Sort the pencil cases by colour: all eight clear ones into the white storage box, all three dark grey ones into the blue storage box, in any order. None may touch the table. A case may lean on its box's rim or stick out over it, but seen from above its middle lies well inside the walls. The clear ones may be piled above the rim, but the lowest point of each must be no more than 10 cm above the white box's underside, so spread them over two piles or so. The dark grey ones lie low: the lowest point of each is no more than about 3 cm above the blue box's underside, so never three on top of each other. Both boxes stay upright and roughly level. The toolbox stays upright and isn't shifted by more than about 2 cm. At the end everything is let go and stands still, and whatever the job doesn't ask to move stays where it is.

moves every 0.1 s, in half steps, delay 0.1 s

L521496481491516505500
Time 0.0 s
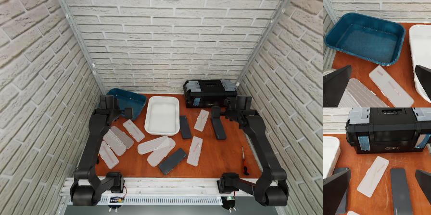C551 R589650371498563578600504499087 L441653366501564576600500499086

L543492464481532512500
L569534445467560520500
L578580435455578524500
L580616436453584521500
L572624440458582517500
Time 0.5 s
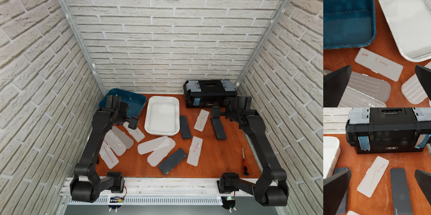C551 R589650371498563578600504499086 L454662353520583552589507454086

L566628444465576510500
L564628446465574504500
L564624448470568500500
L559618449475562497500
L548586461483546498500
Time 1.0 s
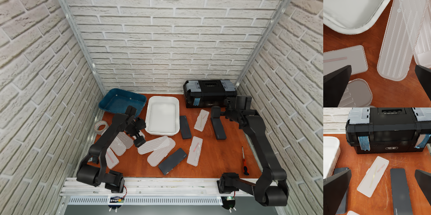C551 R589650371498563578600504499086 L466690340534593509548491413086

L535558470490532497500
L519526485496516498500
L506510495
hold
hold
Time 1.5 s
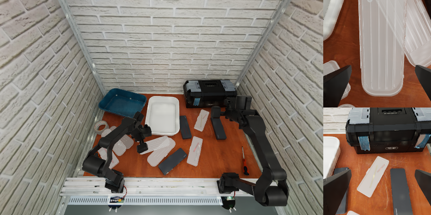C551 R589650371498563578600504499086 L473703334537593492524482405086

hold
L505524496
L508548494499500498500
L508550491
L506540495
L505524496
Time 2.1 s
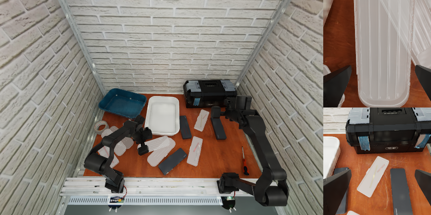C551 R589650371498563578600504499086 L474709333537592491524481405086

L503514498
L502508499500500500475
L500506500500500500475
L499502498500500500485
L499498498500500500487
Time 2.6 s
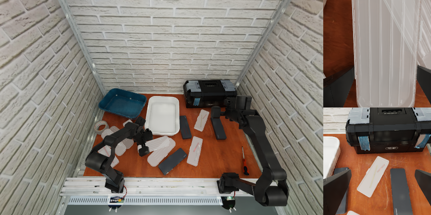C551 R589650371498563578600504499086 L474713333538592492524482405075

L503482490500500500487
L508464484500500500487
L516440472
L522424460
L515450473
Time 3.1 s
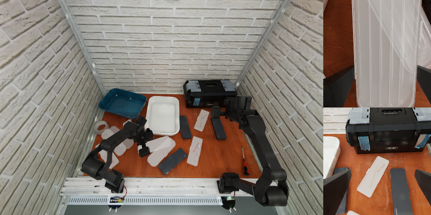C551 R589650371498563578600504499086 L476705329537592492524482405075

L504484492
hold
hold
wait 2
L506482521497494502490
L509464541496488505490
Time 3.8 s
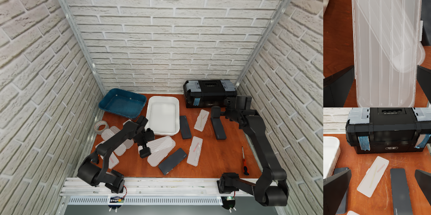C551 R589650371498563578600504499086 L478700327537593492525481405075

L517446581497466512490
L523440609496448521490
L528452628498428527490
L527470633501418527490
L527500633507408525490
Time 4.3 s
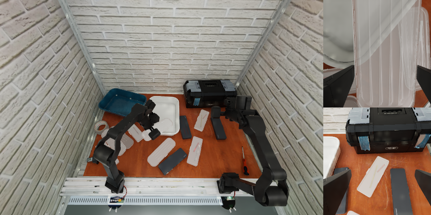C551 R589650371498563578600504499086 L485689351523597502563487424075

L526524632513402523490
L522566604516412518490
L517594581517424512490
L510596543510458507490
L505580516505482504490
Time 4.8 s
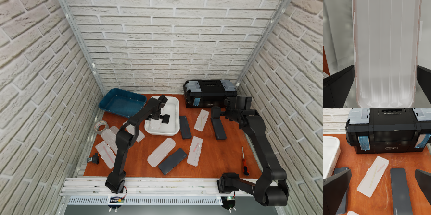C551 R589650371498563578600504499086 L493704378497598520599506485075

L501552504
L501536502
L500520500
L500512500
L501506502500500500514
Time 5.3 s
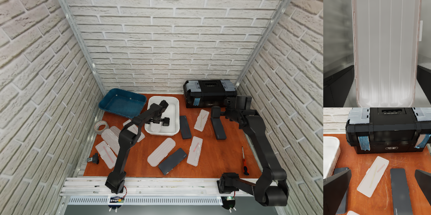C551 R589650371498563578600504499086 L493715379495597522599508490075

L503504500500500500512
L503502500500500500510
hold
hold
hold
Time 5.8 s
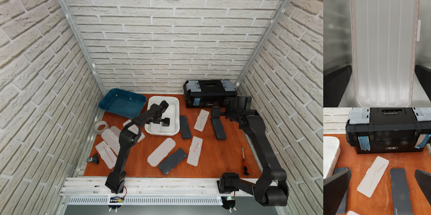C551 R589650371498563578600504499086 L493715379495597522599508489085

hold
L499472496
L504446492
L512414466504512495500
L517398437504524492500
L530422404507538490500
L537452381510546490500
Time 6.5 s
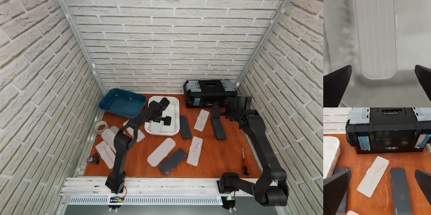C551 R589650371498563578600504499086 L496698370501597524598504479085

L541490370511554489500
L540506368510556487500
L537532378509554488500
L536546392509550488500
L523552432508534491500
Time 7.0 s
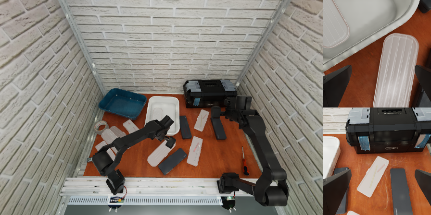C551 R589650371498563578600504499086 L504698338523594526578498438085

L512548463505520494500
L503526488502508496500
L502508496
hold
hold
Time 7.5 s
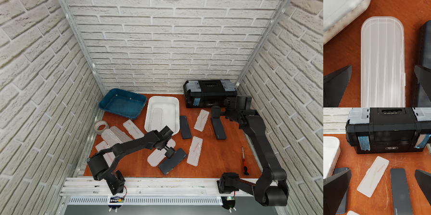C551 R589650371498563578600504499086 L506706331530592526570497428085

hold
L503522500
L506548501501500502500
L503552500
L500542500
L500526500
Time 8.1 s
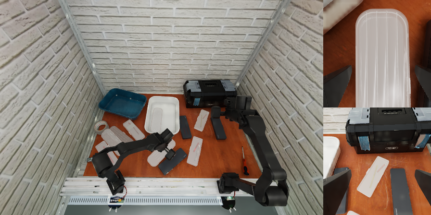C551 R589650371498563578600504499086 L507713331530592526569498428085

L500516500
L500508500501500502476
L500506500501500502476
L500502500500500500485
L500498500500500500487
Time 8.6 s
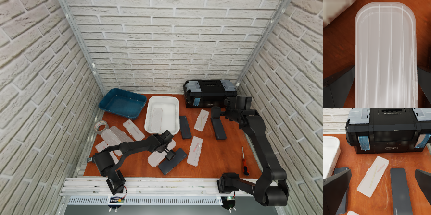C551 R589650371498563578600504499086 L507716331530592527569499428075

L499482496498500501487
L501464492500500500487
L508440484
L510426480
L506450488
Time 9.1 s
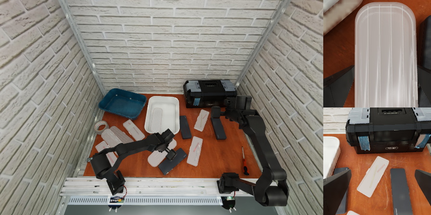C551 R589650371498563578600504499086 L508708329530592526569498428075

L502484496
hold
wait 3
L500470500
L498440501
L503422543498482497490
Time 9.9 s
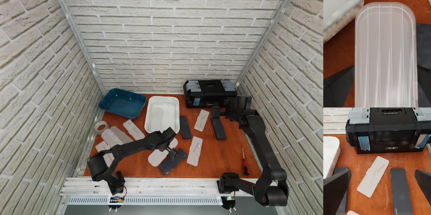C551 R589650371498563578600504499086 L509700328529592526569498428075

L506422584495466494490
L508444622497454492490
L512466640495452491490
L513490649495454491490
L513500651495456491490
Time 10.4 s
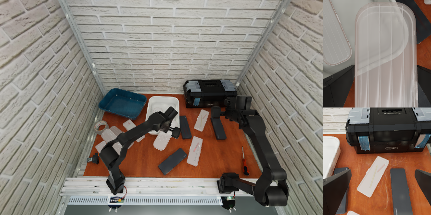C551 R589650371498563578600504499086 L512686354525591533588493454075

L515520647495458491490
L514530646495460491490
L511556623497468492490
L507574598498474494490
L506590551499486496490
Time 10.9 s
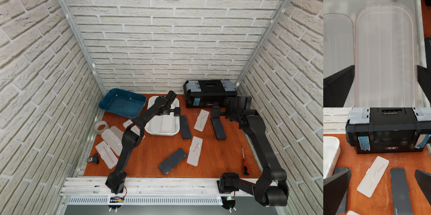C551 R589650371498563578600504499086 L516695390519591538598485486075

L502590516500494497490
L502570499
L502546499
L500522500
L500514500
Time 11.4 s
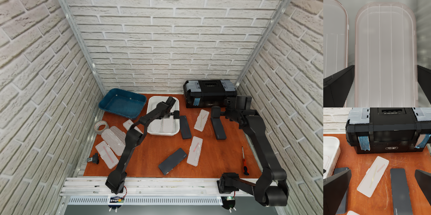C551 R589650371498563578600504499086 L516712394519590538598484490075

L502506499498500501514
L503506498498500501512
L502504499500500500510
L497506500
L499508498
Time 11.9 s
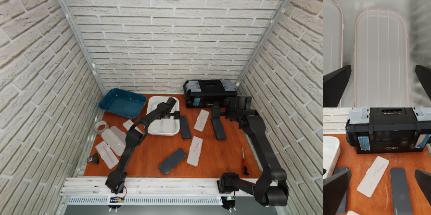C551 R589650371498563578600504499086 L517713394519590539598484490086

L499506498
L498506497
L499504498
L499504498
hold
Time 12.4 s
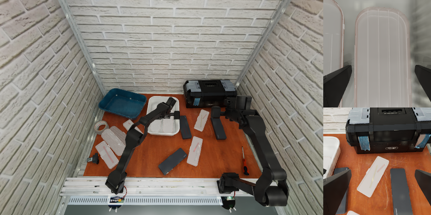C551 R589650371498563578600504499086 L517713394519590539598484490085

L499504498
hold
L498474497
L499448496
L501422459504510502500
L505408421511520501500
L507430384515528503500
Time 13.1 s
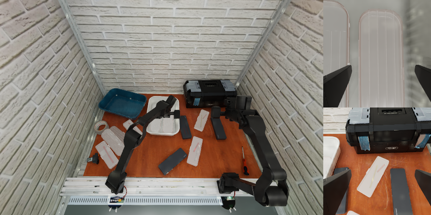C551 R589650371498563578600504499086 L516704388519590538598485486085

L507452368515530503500
L507474361512532503500
L507480361512534503500
L507492361514538502500
L507500361516540501500
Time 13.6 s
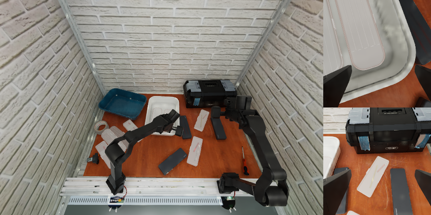C551 R589650371498563578600504499086 L517695354527587541590491458085

L508510360514542499500
L507518361512542499500
L507526371510542497500
L506536380509542498500
L504532414509532498500
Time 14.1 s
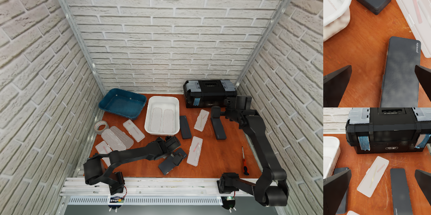C551 R589650371498563578600504499086 L517701319542583536569497428085

L505528444506522498500
L505512476503508498500
L504500492
L503494500
L503494500
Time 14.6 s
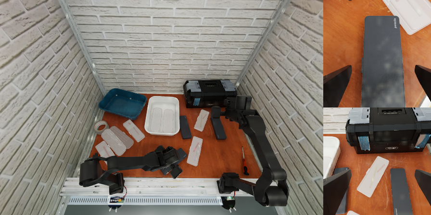C551 R589650371498563578600504499086 L517706309546582533559499419085

L503494500
L503494500
hold
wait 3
L503526500
L504552502502502499500
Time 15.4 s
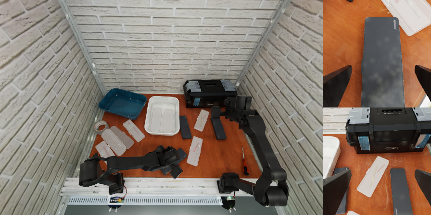C551 R589650371498563578600504499086 L518706309547582534559499419085

L500556500
L499544498
L500528500
L500518500
L500510500500500500467
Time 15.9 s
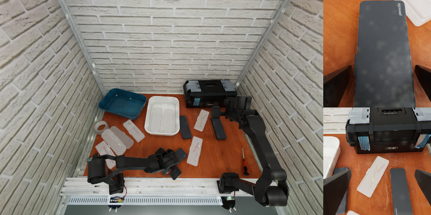C551 R589650371498563578600504499086 L518716309548581534559499419085

L497508500498500501467
L497502500498500501480
L498500497498500501485
L497482500500500500485
L494466502500500500485
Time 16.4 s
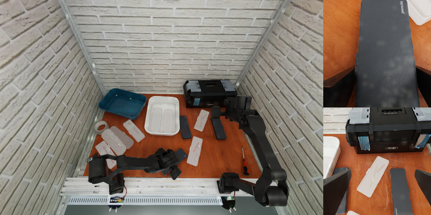C551 R589650371498563578600504499086 L518716309548581534559499419068

L489442511
L482426519
L487452513
L495486504
hold
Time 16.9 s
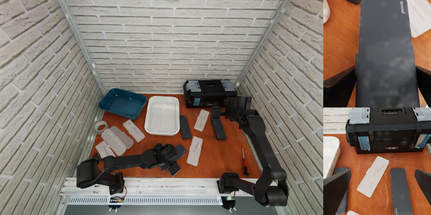C551 R589650371498563578600504499086 L515704312548581534559499419068

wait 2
R518500507493504498500 L483482518500494503490
R534500514485506497500 L468462537501488502490
R543546517474504495500 L441444568500478500490
R542594518465500494500 L424434589500470500490
R535628516461498495500 L411440604498466501490
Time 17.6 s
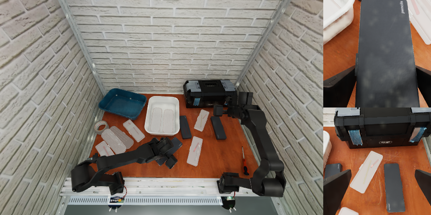C551 R595656374502573569600501496086 L508696322543582539568499426068

R528636514462496496500 L408450606500466503490
R527638512464496500500 L404462612500466503490
R527638512467496500500 L404468612498466501490
R531628514471498502500 L403478613498468501490
R534622514474498502500 L404482612500472500490
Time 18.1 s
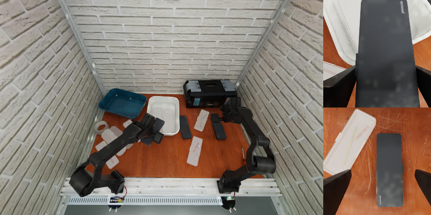C551 R603691376501591542600499500086 L485685349528583549587499450068

R532586516484500502500 L404488614500476500490
R528558514490502500500 L404494614500480500490
R515524509 L404500614500484500490
R504506505 L403504613501488502490
L404510612503492500490
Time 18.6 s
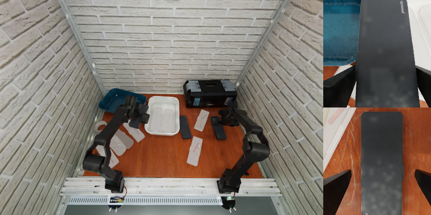C551 R609708378500595532600500499086 L461684378519583553595499468068

L405512613503494500490
L405518613
L405524613504500499490
L407536609504506499490
L409544608506508501490
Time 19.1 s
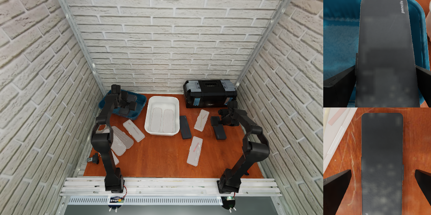C551 R609708379500595532600500499086 L437690407518582555596499471068

L427560589506510501490
L444574568504510499490
L474584535503506500490
L491584512
L501564502
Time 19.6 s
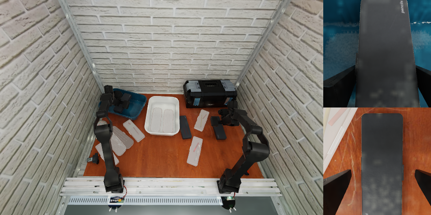C551 R609708379500595532600500499086 L422708423521580556594500465068

L500544500
L500522500
L500516500
L503510498499502498514
L505510496497500500510
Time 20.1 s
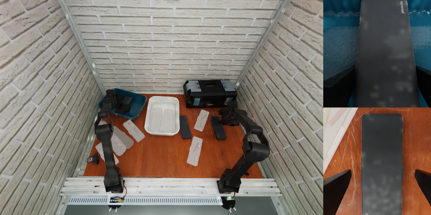C551 R609708379500595532600500499086 L423715423521579557594500465069

L503508498497500500508
L502504499500500500495
L500498500500500500505
hold
hold
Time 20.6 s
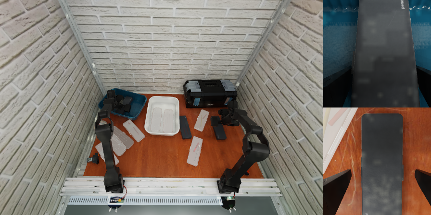C551 R609708379500595532600500499086 L423717423521580556593500465076

hold
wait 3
R502526499 L497472490
R499550496 L495444481499496498500
R499554496 L509420443487468493510
R500542500 L529412410472442486510
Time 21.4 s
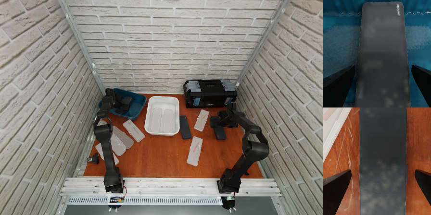C551 R609714378500595532600500499086 L423709419520581555595498468079

R500526500 L547428383466426486506
R500518500 L554444373467424487500
R500508500501500502465 L560470368477422493500
R500506500501500502465 L560484365480422497500
R502502499500500500479 L557526381488430504500
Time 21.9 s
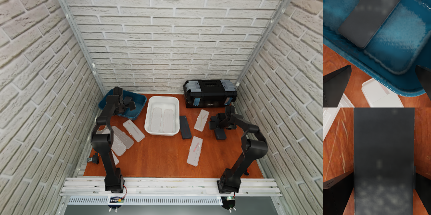C551 R609719378500595533600500499070 L437693392496592540594490532086

R500500497500500500484 L551554395493438508500
R499482498500500500484 L530566437499460506500
R495464496498500501484 L512560473502478503500
R487440493 L500534497501492502500
R477426487 L500510500
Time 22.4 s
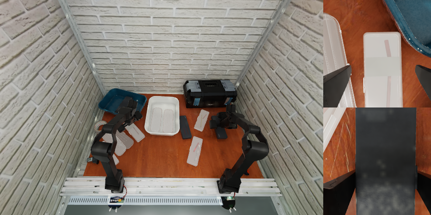C551 R608714377500595532600501499067 L446705376478592531576496565086

R484452489
R495484496
hold
hold
hold
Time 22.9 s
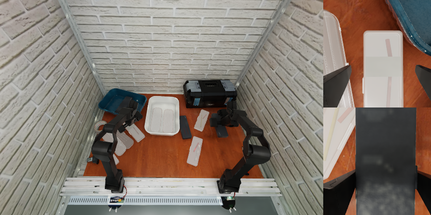C551 R605706376499595532600501499067 L446706376477592531575496566086

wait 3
R480484487498504501490 L504524502
R459470476495508504490 L504550502
R420460455491516505490 L503554500
R395458439488522507490 L501542502
R381470430486526505490 L501526502
R377482428488526504490 L500516500
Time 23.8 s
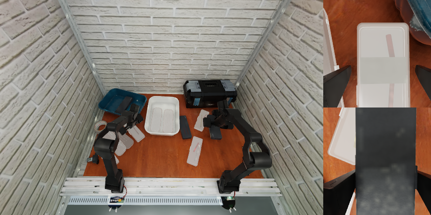C551 R588698367500597526599503487067 L446715377477592531575496566086

R377492428490524500490 L499508498500500500466
R374498428492524499490 L499506498498500501466
R377506428495524496490 L500502500498500501480
R377512428499524496490 L500500500500500500488
R378522433504524495490 L490482493500500500488
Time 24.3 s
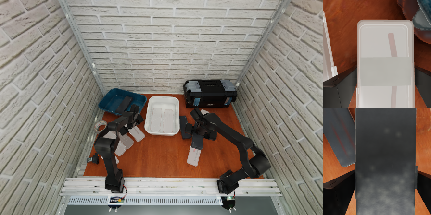C551 R558697348508598518594499467067 L446716377477592531575497566065

R378530433506526495490 L479464486500500500488
R387548438511530494490 L458440475
R395562442515532496490 L443426468
R427568460513528497490 L460452478
R453566475510524500490 L488484491
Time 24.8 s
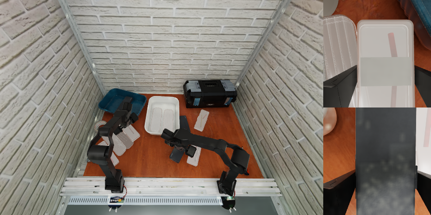C551 R530708333519595524583498445067 L438704372477592531575497566065

R481550492506514501490
R493536498503506500490
R500522500
R500514500
R503506500500502500514
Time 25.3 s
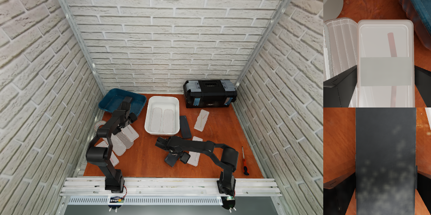C551 R526718331521594526578500438067 L437703371477592531575497566065

R504504499500502500510
R503504498500500500507
R500502500500500500495
hold
hold
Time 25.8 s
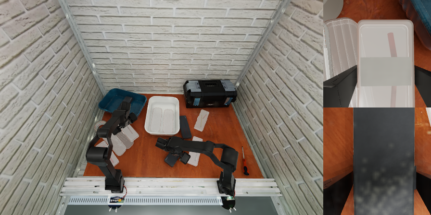C551 R527719330521594526578500438076 L437703371477592531575497566065

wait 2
R499470496500498500500 L507474502500504500490
R498442491 L510448507500508500490
R543430490503480500510 L545424526500524500490
R588436493503464500510 L579420540498538501490
R622464497504462499505 L608440556498546501490
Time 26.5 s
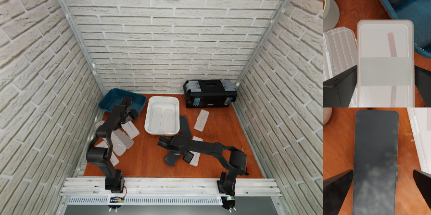C551 R532708329519594529583501444084 L443692375480592533582497557065

R633486499509468498500 L618466561498548501490
R607510498508482497500 L626490565498548501490
R573520500506492498500 L626502565500548503490
R532514498 L623522565500546503490
R510504500 L620534564500544503490
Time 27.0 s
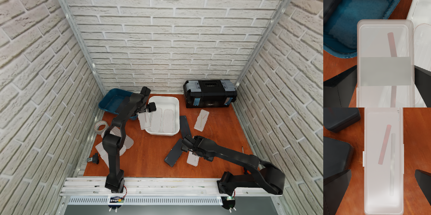C551 R556707329513593535592501461086 L473687389495592538598498519065

L611554559501538502490
L600568554501534502490
L561574534500522500490
L525574513500512500490
L505556504
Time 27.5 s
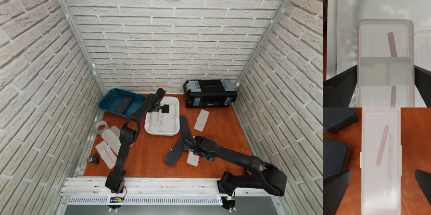C551 R557707329513592536592502462086 L494701400504592538600499492065

L501540502
L500520500
L500512500
L502508499498500501514
L503506498498500501513
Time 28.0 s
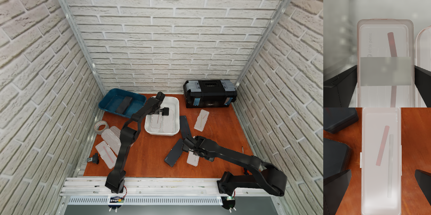C551 R557707329513592536592502462086 L495709401505592538600498491065

L502504499500500500510
hold
hold
hold
hold
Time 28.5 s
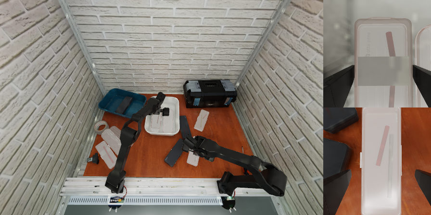C551 R557707329513592536592502462086 L495710400505592538600499491075

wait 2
R498526504498500501500 L500474493
R498552507 L499444488
R502556506 L480412457498498501512
R502544506 L459402430497496500512
R502528503 L434424404497492500505
R501516502 L420448393497490500500
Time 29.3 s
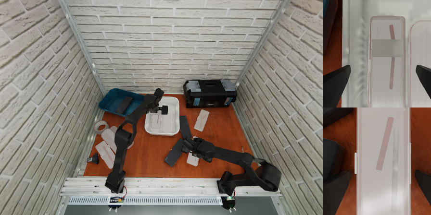C551 R557717330513593535592502461086 L490693390504593537600499492087

R501510502499500498465 L414474385496488501500
R503508500499500498465 L412482386496488501500
R502502499500500500480 L409496385497484500500
R502500499499500498484 L408504387497482500500
R502482499499500498484 L409514385497480500500
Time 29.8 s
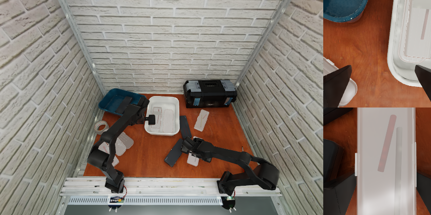C551 R557718330512593535592502461067 L468686362500594535600499504086

R498464501500500500484 L409518385496480501500
R493440510 L409524385496474501500
R487426520 L408530387497470500500
R491450515 L409538388497462500500
R496484505 L412544391497456500500
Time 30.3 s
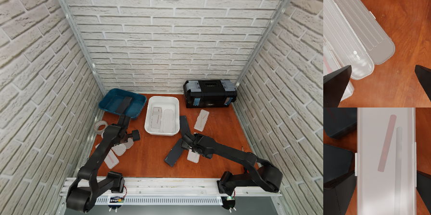C551 R555707333513593535592502461067 L446691334492595532596499527086

L419552398497450500500
L424558404497446500500
L445550431500454500500
L462540454500466500500
L484520479500484500500
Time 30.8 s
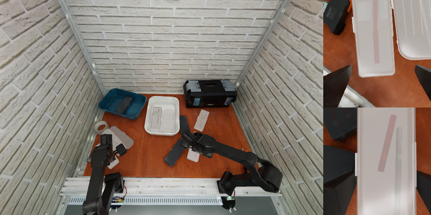C551 R555706333513593535592502461067 L429702314482595525579499561086

L495506494
hold
hold
hold
R485482519 L500528500
R469464542500498500490 L500554500503498500500
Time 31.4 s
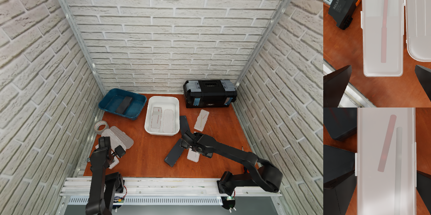C551 R554705334513593535592502461067 L427706311480595524575499567086

R444450578500492500490 L499558498
R427450602499488498490 L500544500
R415458619499486498490 L500528500
R414468621500484500490 L500518500
R411482621500480500490 L500510500500500500466
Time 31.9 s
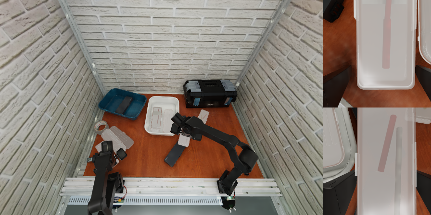C551 R538696356510593535595501469067 L427716311480595525574498567086

R411490621500478500490 L500506500500500500466
R412514618502476499490 L500502500500500500480
R415532616502476499490 L500500497497500500488
R444558578502482499490 L497480500497500500488
R472574539502488499490 L492462503500500500488
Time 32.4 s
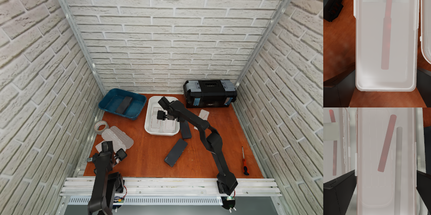C551 R516700385504593536599501488067 L427716312480595525574498567065

R488562514 L486440505
R495544504 L482426509
R500522500 L488450507
R500514500 L497484502
R501506502500500500514
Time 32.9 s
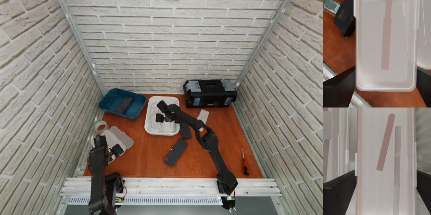C551 R514712389503593536600500491067 L424704313480595525574498567065

R504506499500500500510
R502506499500500500507
R502504499500500500495
hold
hold
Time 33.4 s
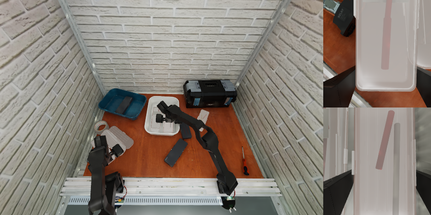C551 R514713388503593537600501491076 L424704313480595525574498567065

hold
hold
R500470500 L517484515500516500490
R500440500 L534466532500532500490
R530416502503504500510 L565452558501550502490
R561410504504508499510 L590446577500562500490
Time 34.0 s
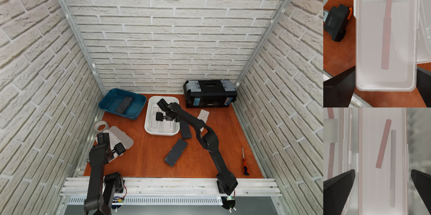C551 R515705388503593537600501491078 L429700317484595527583499555065

R605434508506514498500 L604450589502560499490
R631460510509518498500 L604458592502552499490
R645492512508522497500 L606468592500542500490
R645506512508524497500 L605472594501534502490
R643524512506526498500 L606482595503526500490
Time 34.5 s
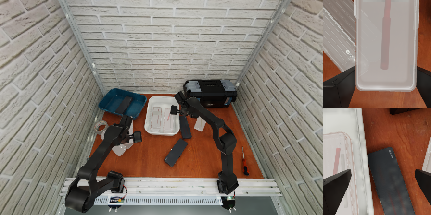C551 R544693391509591541597501477086 L454689338497595532599499512065

R640534511506528498500 L606486595502522499490
R629550510505528496500 L607496597502518499490
R619558510505526496500 L607504597500516500490
R585552505503518498500 L602524590500512500490
R556540505502512499500 L597538587502508499490
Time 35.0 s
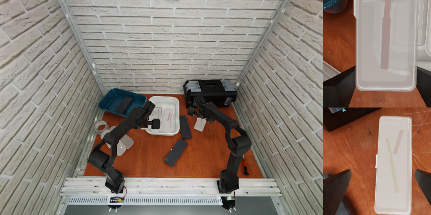C551 R577704393521588542589500455086 L480689361503595532600499495065

R524522502 L570554562
R507508500 L543560540
L516550518
L506534508
L501518502
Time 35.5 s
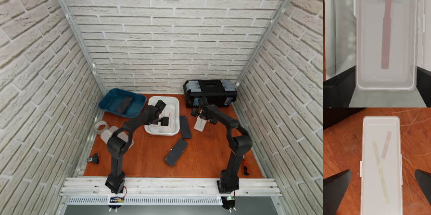C551 R582707393523588541588500452086 L492701373504595532600499492065

L500512500
L503506500500502500514
L504504502500502500513
L503504500501500502510
L502500499
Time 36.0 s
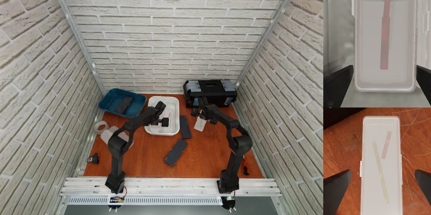C551 R582707393523588541588500452086 L493705373504595532600499492078

hold
hold
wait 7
L499472496
L500444490
L524432456506514498512
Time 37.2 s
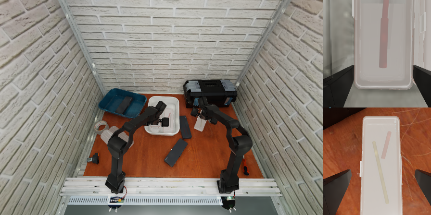C551 R582707393523588541588500452086 L493701372503594533600499492075

L546440425509524498512
L570474398510536497505
L582498387513542497500
L588522382512544496500
L587532383512544496500
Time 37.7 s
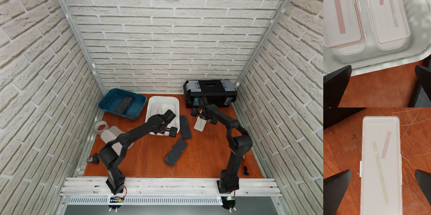C551 R582707393523588541588500452086 L507693349515591538594498466086

L581544392511540494500
L576550399511538494500
L555544427506528495500
L537538449503518498500
L516522478502508499500
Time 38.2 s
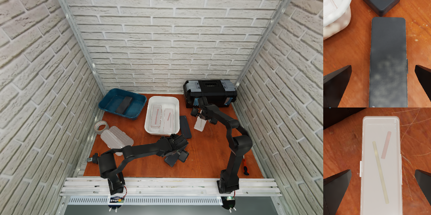C551 R582707393523588541588500452086 L524704325531587538579498438086

L504508492
hold
hold
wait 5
R500524503 L501528502
R498552504501500502500 L504556502500498503500
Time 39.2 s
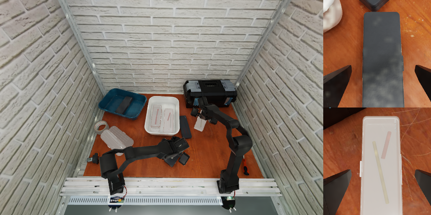C551 R582708393523588542588500452086 L525706323533587537577498437086

R501556502 L504556502
R500544500 L501544502
R498526501 L500528500
R500516500 L500518500
R500508500500500500465 L500508500500500500466
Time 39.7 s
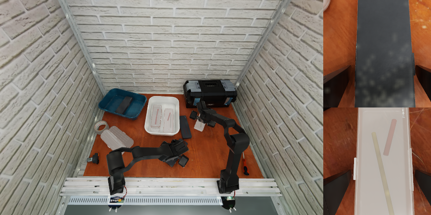C551 R582718394522588542588501452086 L525717323531587538578499437086

R499508498500500500465 L500506500500500500466
R499504498500500500480 L498502501500500500480
R500502497500500500484 L500500500500500500485
R499484498500500500485 L498480501500500500485
R498466497500500500485 L497462502500500500485
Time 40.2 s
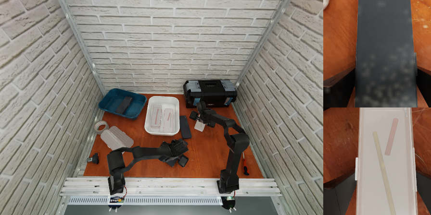C551 R581718394522588543588501452067 L525717324531587538578499437068

R486438498 L490438510
R474422500 L482426519
R480448497 L488452514
R494482499 L496482505
hold
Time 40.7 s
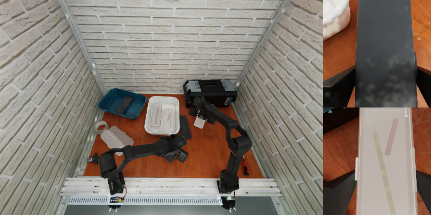C551 R578705393522588543588501452067 L523704326531587538578499437068

hold
hold
hold
L500472500
L500446500
L474436528498498501490
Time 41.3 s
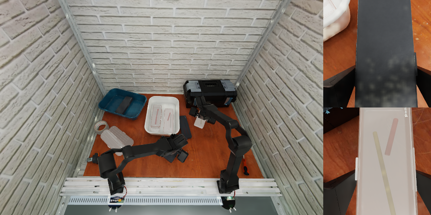C551 R578706393522588543588501452067 L523701326531587538578499437068

L447442556497494502490
L419458588497486502490
L407470602496480501490
L400480612496478501490
L401486611497478500490
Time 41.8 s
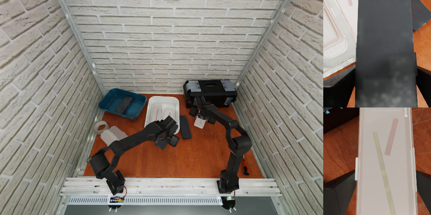C551 R578706393522588543588501452067 L507690345526589538584498446068

R476488498498494501490 L401492611496478498490
R453476498498490501490 L401494611498480497490
R412466494499482498490 L399498611498482497490
R384464493500474500490 L400502610500484497490
R367466491500472500490 L401506611500488497490
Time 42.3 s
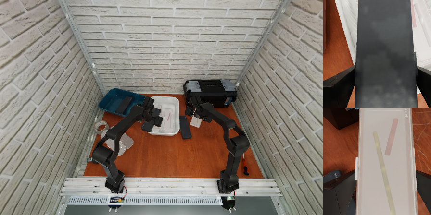C551 R566701393518588544592501461067 L482688373521589540593495463068

R365472492500472500490 L401508611500490497490
R364480491500474500490 L403512610502492496490
R364484491500476500490 L403514610502494496490
R370498492499478498490 L403522610503500498490
R375508492498480501490 L403530607503502498490
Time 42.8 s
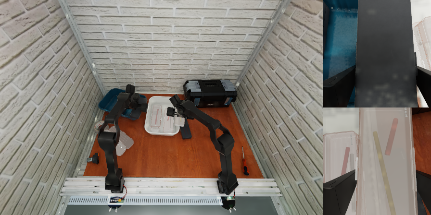C551 R531695391508588547599500483067 L457691401521588542595492470068

R411528495500486500490 L425544586505504496490
R442540497500492500490 L446554561505506496490
R473538501 L478572530
R490530500 L493580510
R498518501 L501564502
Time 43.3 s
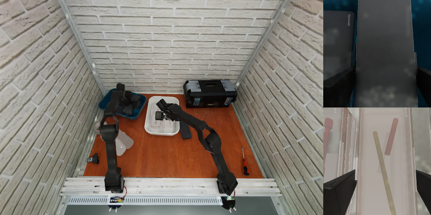C551 R514702390504588547600500492067 L443703416525586544594491466068

R502512499 L500544500
R502506499500500500514 L500522500
R504508499499500498510 L500514500
R503506500499500498507 L502508499500500500514
R503502500499500498495 L503506500500500500510
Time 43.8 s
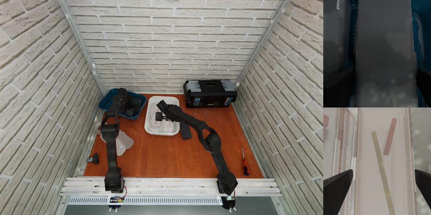C551 R514705390503588548600500492077 L443714416525586544594491466069

L502504499500500500508
L500500500500500500495
hold
hold
hold
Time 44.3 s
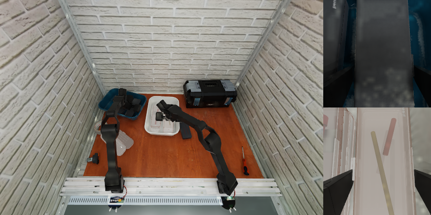C551 R514705390504588547600500492076 L443714416525586544593491466076

hold
R500476493 L497474492
R502454486 L492450486
R523438465497494502509 L480416460499482496510
R547434446494488502509 L469400433500468490510
R578458427491484502505 L456416403499454486506
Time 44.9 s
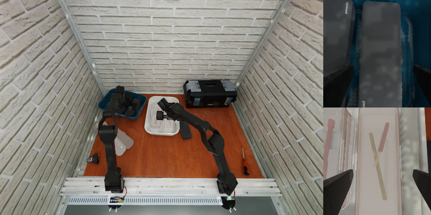C551 R517696386502589546600500494084 L441702411523586545595489472084

R593478418490484503500 L449436388499448486500
R599510416490486503500 L446460377499446486500
R599526419491486505500 L444470374501444484500
R581556435494490505500 L444488371503442485500
R562572450495492504500 L442498373503442485500
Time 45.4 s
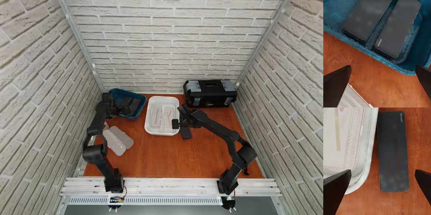C551 R540695366494592538600504506086 L430688383511584553596477518087

R534570472497496502500 L444516374505440484500
R514554489 L444526374506440485500
R502526499 L449546385504446489500
R500510500 L454552397504452492500
R499500498 L466548426504466495500
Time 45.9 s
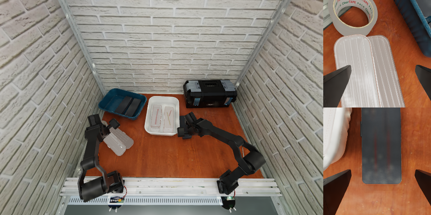C551 R547707361491593537599506509086 L417694354491582557572466560087

L477538450503478498500
L491520479502490499500
L496506495
hold
hold
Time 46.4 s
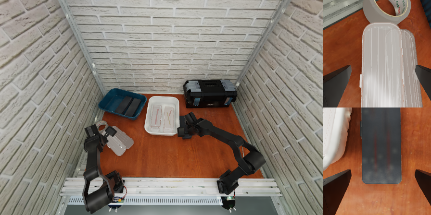C551 R547707361491593537599506509086 L413700346485581557563464569087

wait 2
R498526501500498500500
R497552502
R497554502
R497542500
R498526501
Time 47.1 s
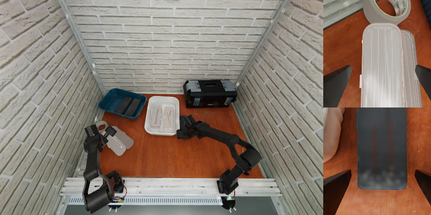C551 R546715361491593537599506509086 L413700346485581557563464569087

R498516501
R498508501498500501465
R500506500498500501465
R499502498500498500480
R502500499500500500487
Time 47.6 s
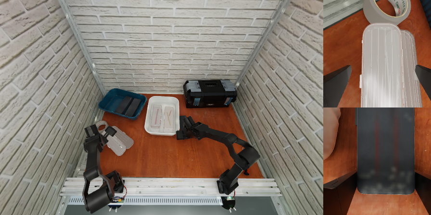C551 R546718361490593536599507510065 L413700346484581557563464569087

R506482498499500498487
R510464500499500498487
R516438501
R523424500
R516450501
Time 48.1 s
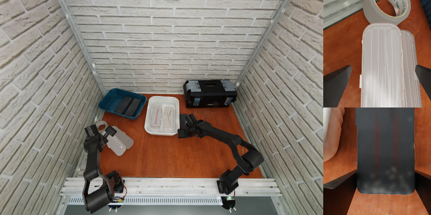C551 R548710360491593536599506510065 L413700346485581557563464569087

R504482502
R498500501
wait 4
R492476486497510502490 L507526510
R486452473493520500490 L513550517502502499500
R460436435490532500490 L515554516
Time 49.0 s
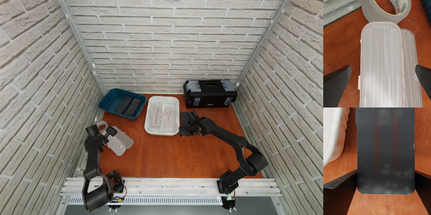C551 R549703359492594534600507506065 L414703347485581557563463568087

R444436404486540498490 L510544513
R431454381489540496490 L506528508
R431468377495538494490 L502516503
R428500376504534492490 L500508500498500501475
R429522381510532493490 L500506500498500501475
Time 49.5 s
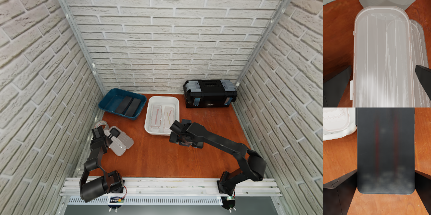C551 R534691333507595529597501474065 L416711350486580558563463568082

R445568411512528496490 L500502500500500500485
R462600441512526499490 L502500499500500500487
R483606475507514500490 L511482491500500500487
R492590493 L521464484500500500487
R500560503 L540440474
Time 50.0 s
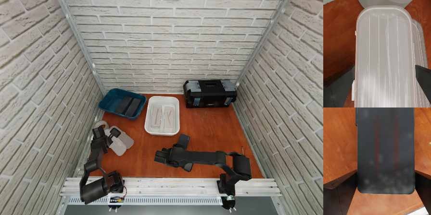C551 R524709317516592535590502456065 L417709349485580558564463568075

R501542502 L557426466
R500522500 L540452477
R502516499 L511484491
R500508500500500500514
R504506499499500498513
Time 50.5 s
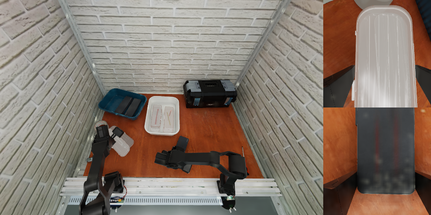C551 R524717317515592536590502457066 L424699344485580557563463568075

R504504499499500498509
hold
hold
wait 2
R503474500 L522488516497512502490
R506448501500498500500 L546476533495524504490
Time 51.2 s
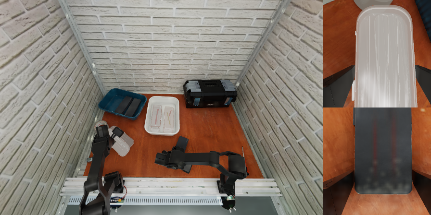C551 R524717317516592536590502456074 L425698345485581558564463567075

R538420514496488501511 L580466562495542509490
R571410526491480502511 L602466580491552512490
R600422539491482505500 L615470591491554515490
R613440542491486505500 L615474591494550515490
R619456547495492506500 L615482591494544515490
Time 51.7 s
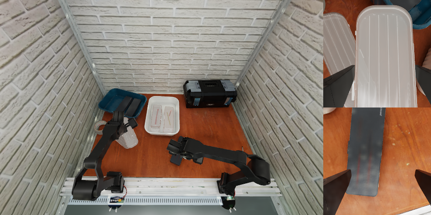C551 R539699323510594531594501466086 L448691361501584555588474539075

R623462549499496506500 L615484591494540515490
R626470549504504505500 L615488591495536516490
R626472549506508505500 L615490591496534518490
R627476551510508503500 L614496592496532518490
R627478551512508499500 L614502592495530516490
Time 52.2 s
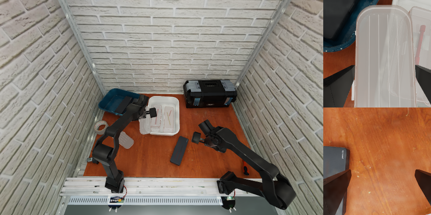C551 R567691334505595531593506465086 L474689381507586550598486511075

R629482550515506493500 L593514575497524515490
R629484550517502489500 L572522558498518514490
R621486549517496487500 L540530532497510510490
R614488546517490482500 L517530515498504504490
R584492534514484482500 L504522505
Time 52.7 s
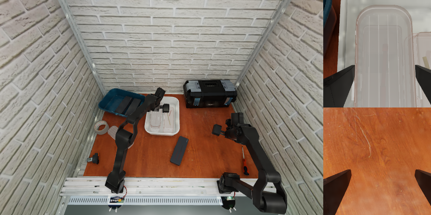C551 R599686347510590542593507463086 L494693397506589546600498491075

R558494523511482484500 L500514500
R526498510504488492500 L502508499501500502514
R508500504 L503506500500500500512
L502504499498500501510
hold
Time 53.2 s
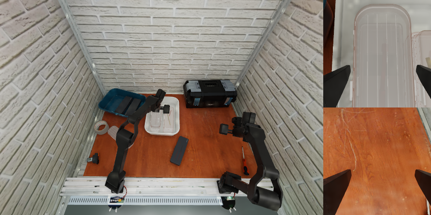C551 R612685352513586550596500474086 L495697398505589546600499491089

hold
hold
hold
L500474497
L500444497
L518434458504500499500
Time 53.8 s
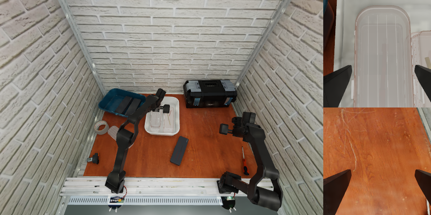C551 R612685352513585550596501474086 L495694398505589545600499491085

L536438422506502498500
L556470389504506499500
L560492378506510498500
L561514372507514500500
L562522374506516498500
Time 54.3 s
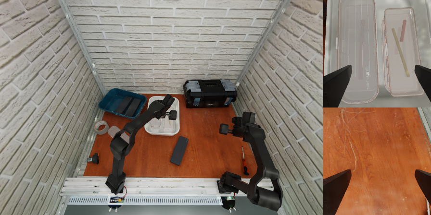C551 R612685352513585550596501474086 L506685375508587549599499485085

L562532374506518498500
L559538376506520495500
L560546378506522495500
L560550381506522495500
L555556387505522496500
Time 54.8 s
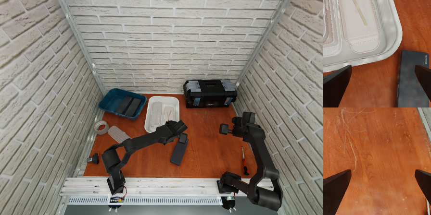C551 R612685352513585550596501474086 L521694343519583552595498468085

L551558395504522495500
L537548426502516496500
L525540450502510499500
L511520479
L502508493
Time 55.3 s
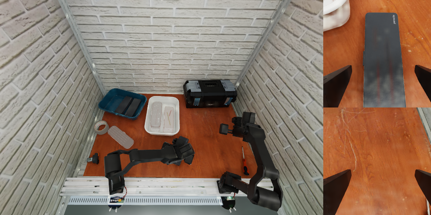C551 R612685352513585550596501474086 L530705323529581551589496455085

hold
hold
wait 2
L503526500
L504552505501498502500
L502556503
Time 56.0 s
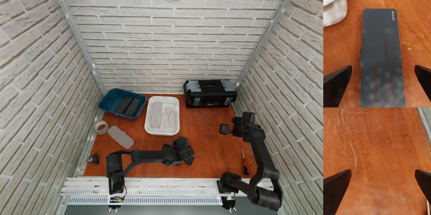C551 R612685352513585550596501474086 L531709323529581551589496455085

L501542502
L503524500
L500516500
L500510500500498500467
L499508498500498500467
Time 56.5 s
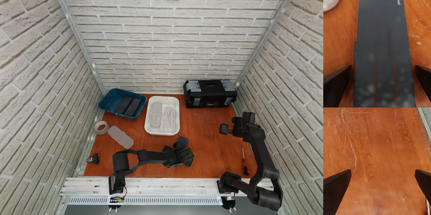C551 R612685352513585550596501474086 L531717323528581551589497455078

L500502500500500500480
L499498498500500500487
L499480498500500500487
L499462498500500500487
L498438501
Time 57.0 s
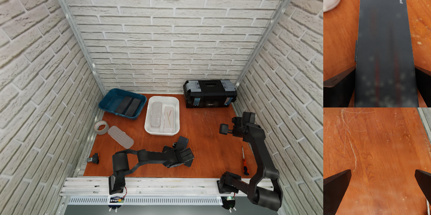C551 R612685352513585550596501474086 L531715323528581552590497456066

L497426500
L500452500
L500484500
hold
hold
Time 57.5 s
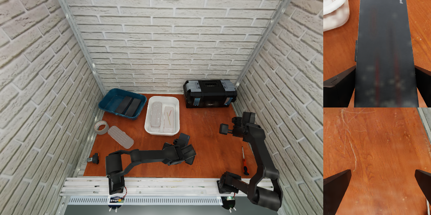C551 R612685352513585550596501474086 L531704323528581552590497456066

hold
L498472501
L498444501
L467428526500502503490
L435430550496504505490
L404446576498498507490
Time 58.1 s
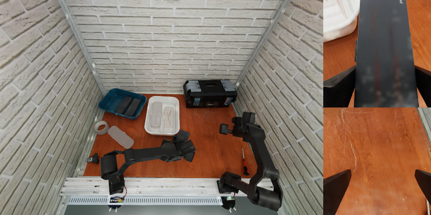C551 R612685352513585550596501474086 L527694326527582551590498456066

L392460583499494506490
L383474590499488506490
L383478590498486504490
L384484592500484503490
L382486593500482503490
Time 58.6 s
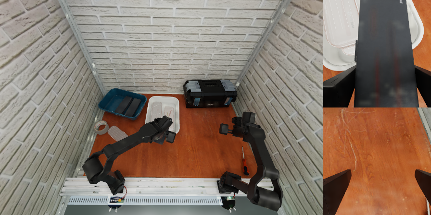C551 R612685352513585550596501474086 L500685348520584551593501463066

L382492593501484504490
L384492592502484503490
L382496593502486503490
L382496593502488503490
L382498593504490505490
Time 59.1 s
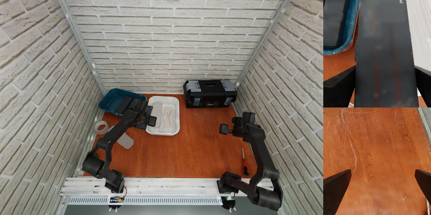C551 R612685352513585550596501474086 L470684372510584554597503477066

L384500592505492504490
L384504595505494504490
L384504595505498504490
L382508593505502506490
L384510592508504507490
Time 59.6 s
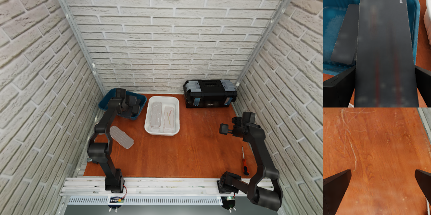C551 R612685352513585550596501474086 L443685393504582557598506483066

L385514593509506508490
L385518593509508508490
L387526592507512510490
L387532592509516511490
L410550574509518511490
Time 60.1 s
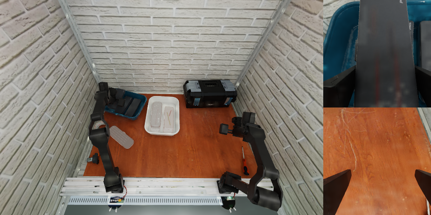C551 R612685352513585550596501474086 L411692418504578562596515476066

L433562557509518508490
L468578530504512505490
L489582511
L498564501
L501544502
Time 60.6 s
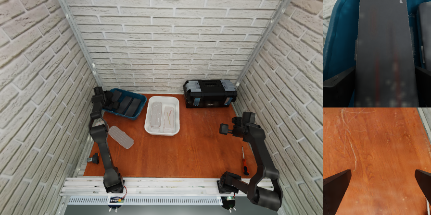C551 R612685352513585550596501474086 L399710427506576564592520467066

L500522500
L500514500
L502508499502500499514
L503506498502500499512
L502506499500500500509
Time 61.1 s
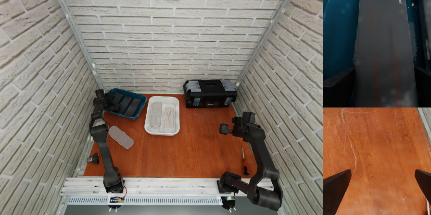C551 R612685352513585550596501474086 L399714427506576565592520467074

hold
hold
hold
hold
L500474490
L500448480499498498500
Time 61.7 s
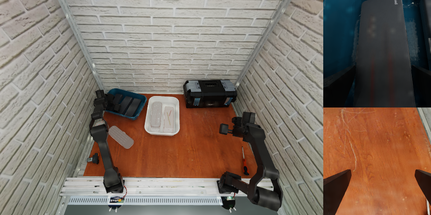C551 R612685352513585550596501474086 L399714426506576565592520467075

L511426446490474487512
L524420416482450476512
L540440388476434473505
L549460377476428473500
L555484372479426476500
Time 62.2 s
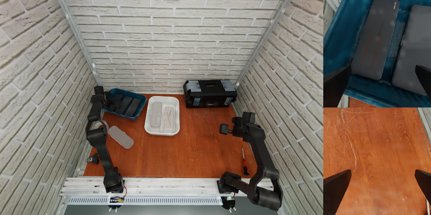C551 R612685352513585550596501474086 L405697412498582558600507494086

L555492372481426482500
L558506372486432488500
L559512374488436491500
L559522374494442495500
L559526376497446500500
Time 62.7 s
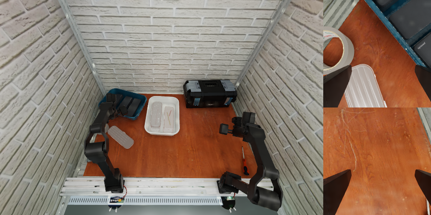C551 R612685352513585550596501474086 L422695380477590536582498557085

L553540386501458504500
L549546397504468505500
L534544423502482503500
L524536449502492503500
L510518477
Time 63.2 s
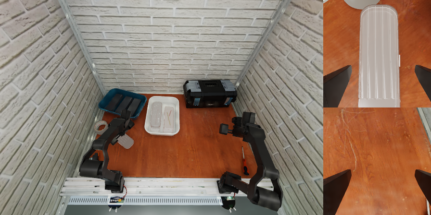C551 R612685352513585550596501474086 L434704356465589529562500578085

L504506492
hold
hold
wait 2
L498528501
L498552504500500497500
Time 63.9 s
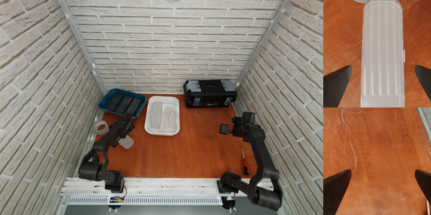C551 R612685352513585550596501474086 L434706354464588529562499579085

L500556503
L501542502
L500526500
L500516500
L500510500500500500475
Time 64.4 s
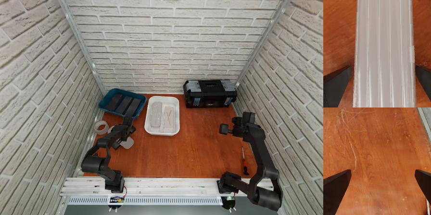C551 R612685352513585550596501474086 L434716355465589530562498579085

L500506500500500500475
L500502500500500500485
L500500500500500500487
L509482498500500500487
L517464499500500500487
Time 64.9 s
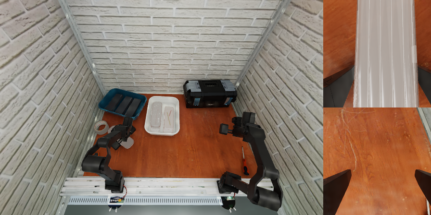C551 R612685352513585550596501474086 L434716355465589530562498578075

L533438500
L543424500
L530448500
L507482500
hold
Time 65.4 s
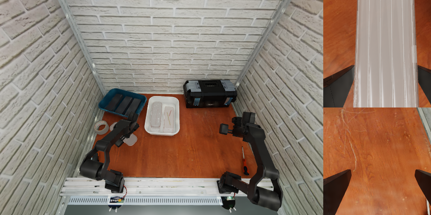C551 R612685352513585550596501474086 L442704355465589530562498578075

hold
hold
hold
L522480509500510500490
L543460517499518498490
L583438532499532498490
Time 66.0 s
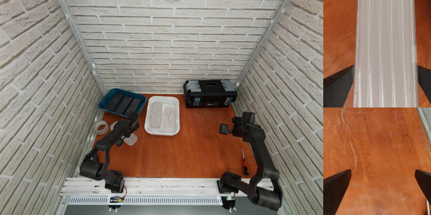C551 R612685352513585550596501474086 L444702356466589531565499576075

L607430541500542500490
L628434548500550500490
L630444551500550500490
L633456552498548501490
L634462553500548500490
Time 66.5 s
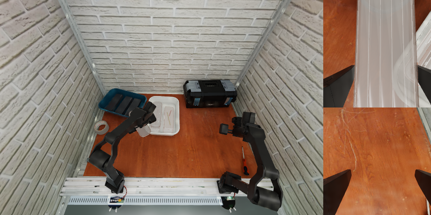C551 R612685352513585550596501474086 L469688364478589540587499550075

L637476554500546500490
L639486552500546500490
L636508552501544502490
L633522552503544500490
L599546540503534500490
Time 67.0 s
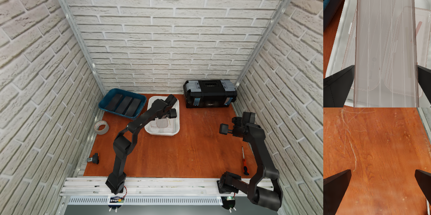C551 R612685352513585550596501473086 L506685378497589545600499508075

L566558527503524500490
L531552514500512500490
L511538504
L503522500
L500516500
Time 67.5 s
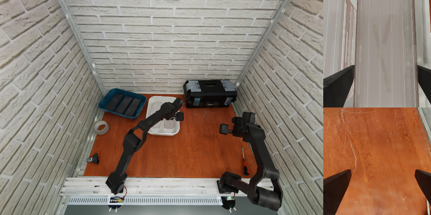C551 R612685352513585550596501473086 L517696382504589546600499493075

L503508500500500500514
L503506500501500502512
L502506499498500501510
hold
hold
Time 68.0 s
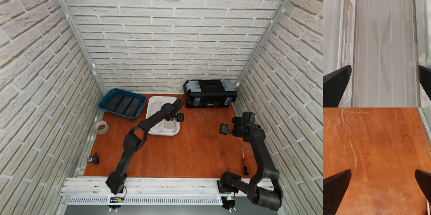C551 R612685352513585550596501473086 L518698382504589546600499492086

hold
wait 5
L500470493
L498440484500502500500
L469426453498514501500
L444424427497526502500
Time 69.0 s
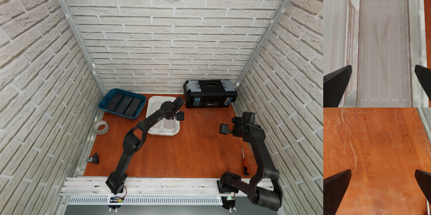C551 R612685352513585550596501473086 L516690379505589545600499491085

L444448430495528504500
L454468447495522504500
L476488473497510502500
L493496490
hold
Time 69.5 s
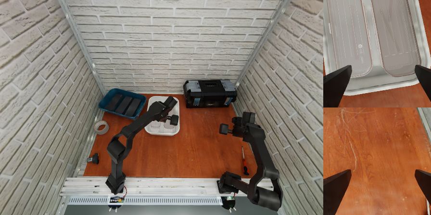C551 R612685352513585550596501473086 L506680366510591541597500474085

hold
hold
hold
hold
hold
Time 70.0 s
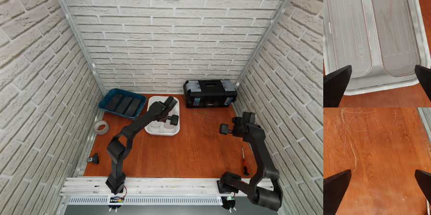C551 R612685352513585550596501473086 L506680366510591541597500475085

hold
hold
hold
hold
hold
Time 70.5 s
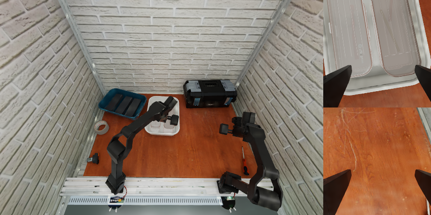C551 R612685352513585550596501473086 L506680366510591541597500475085

hold
hold
hold
hold
hold
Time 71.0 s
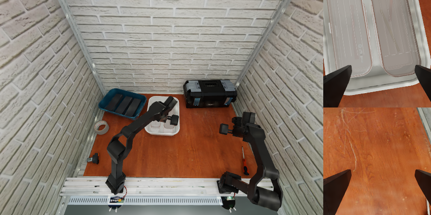C551 R612685352513585550596501473086 L506680366510591541597500475085

done
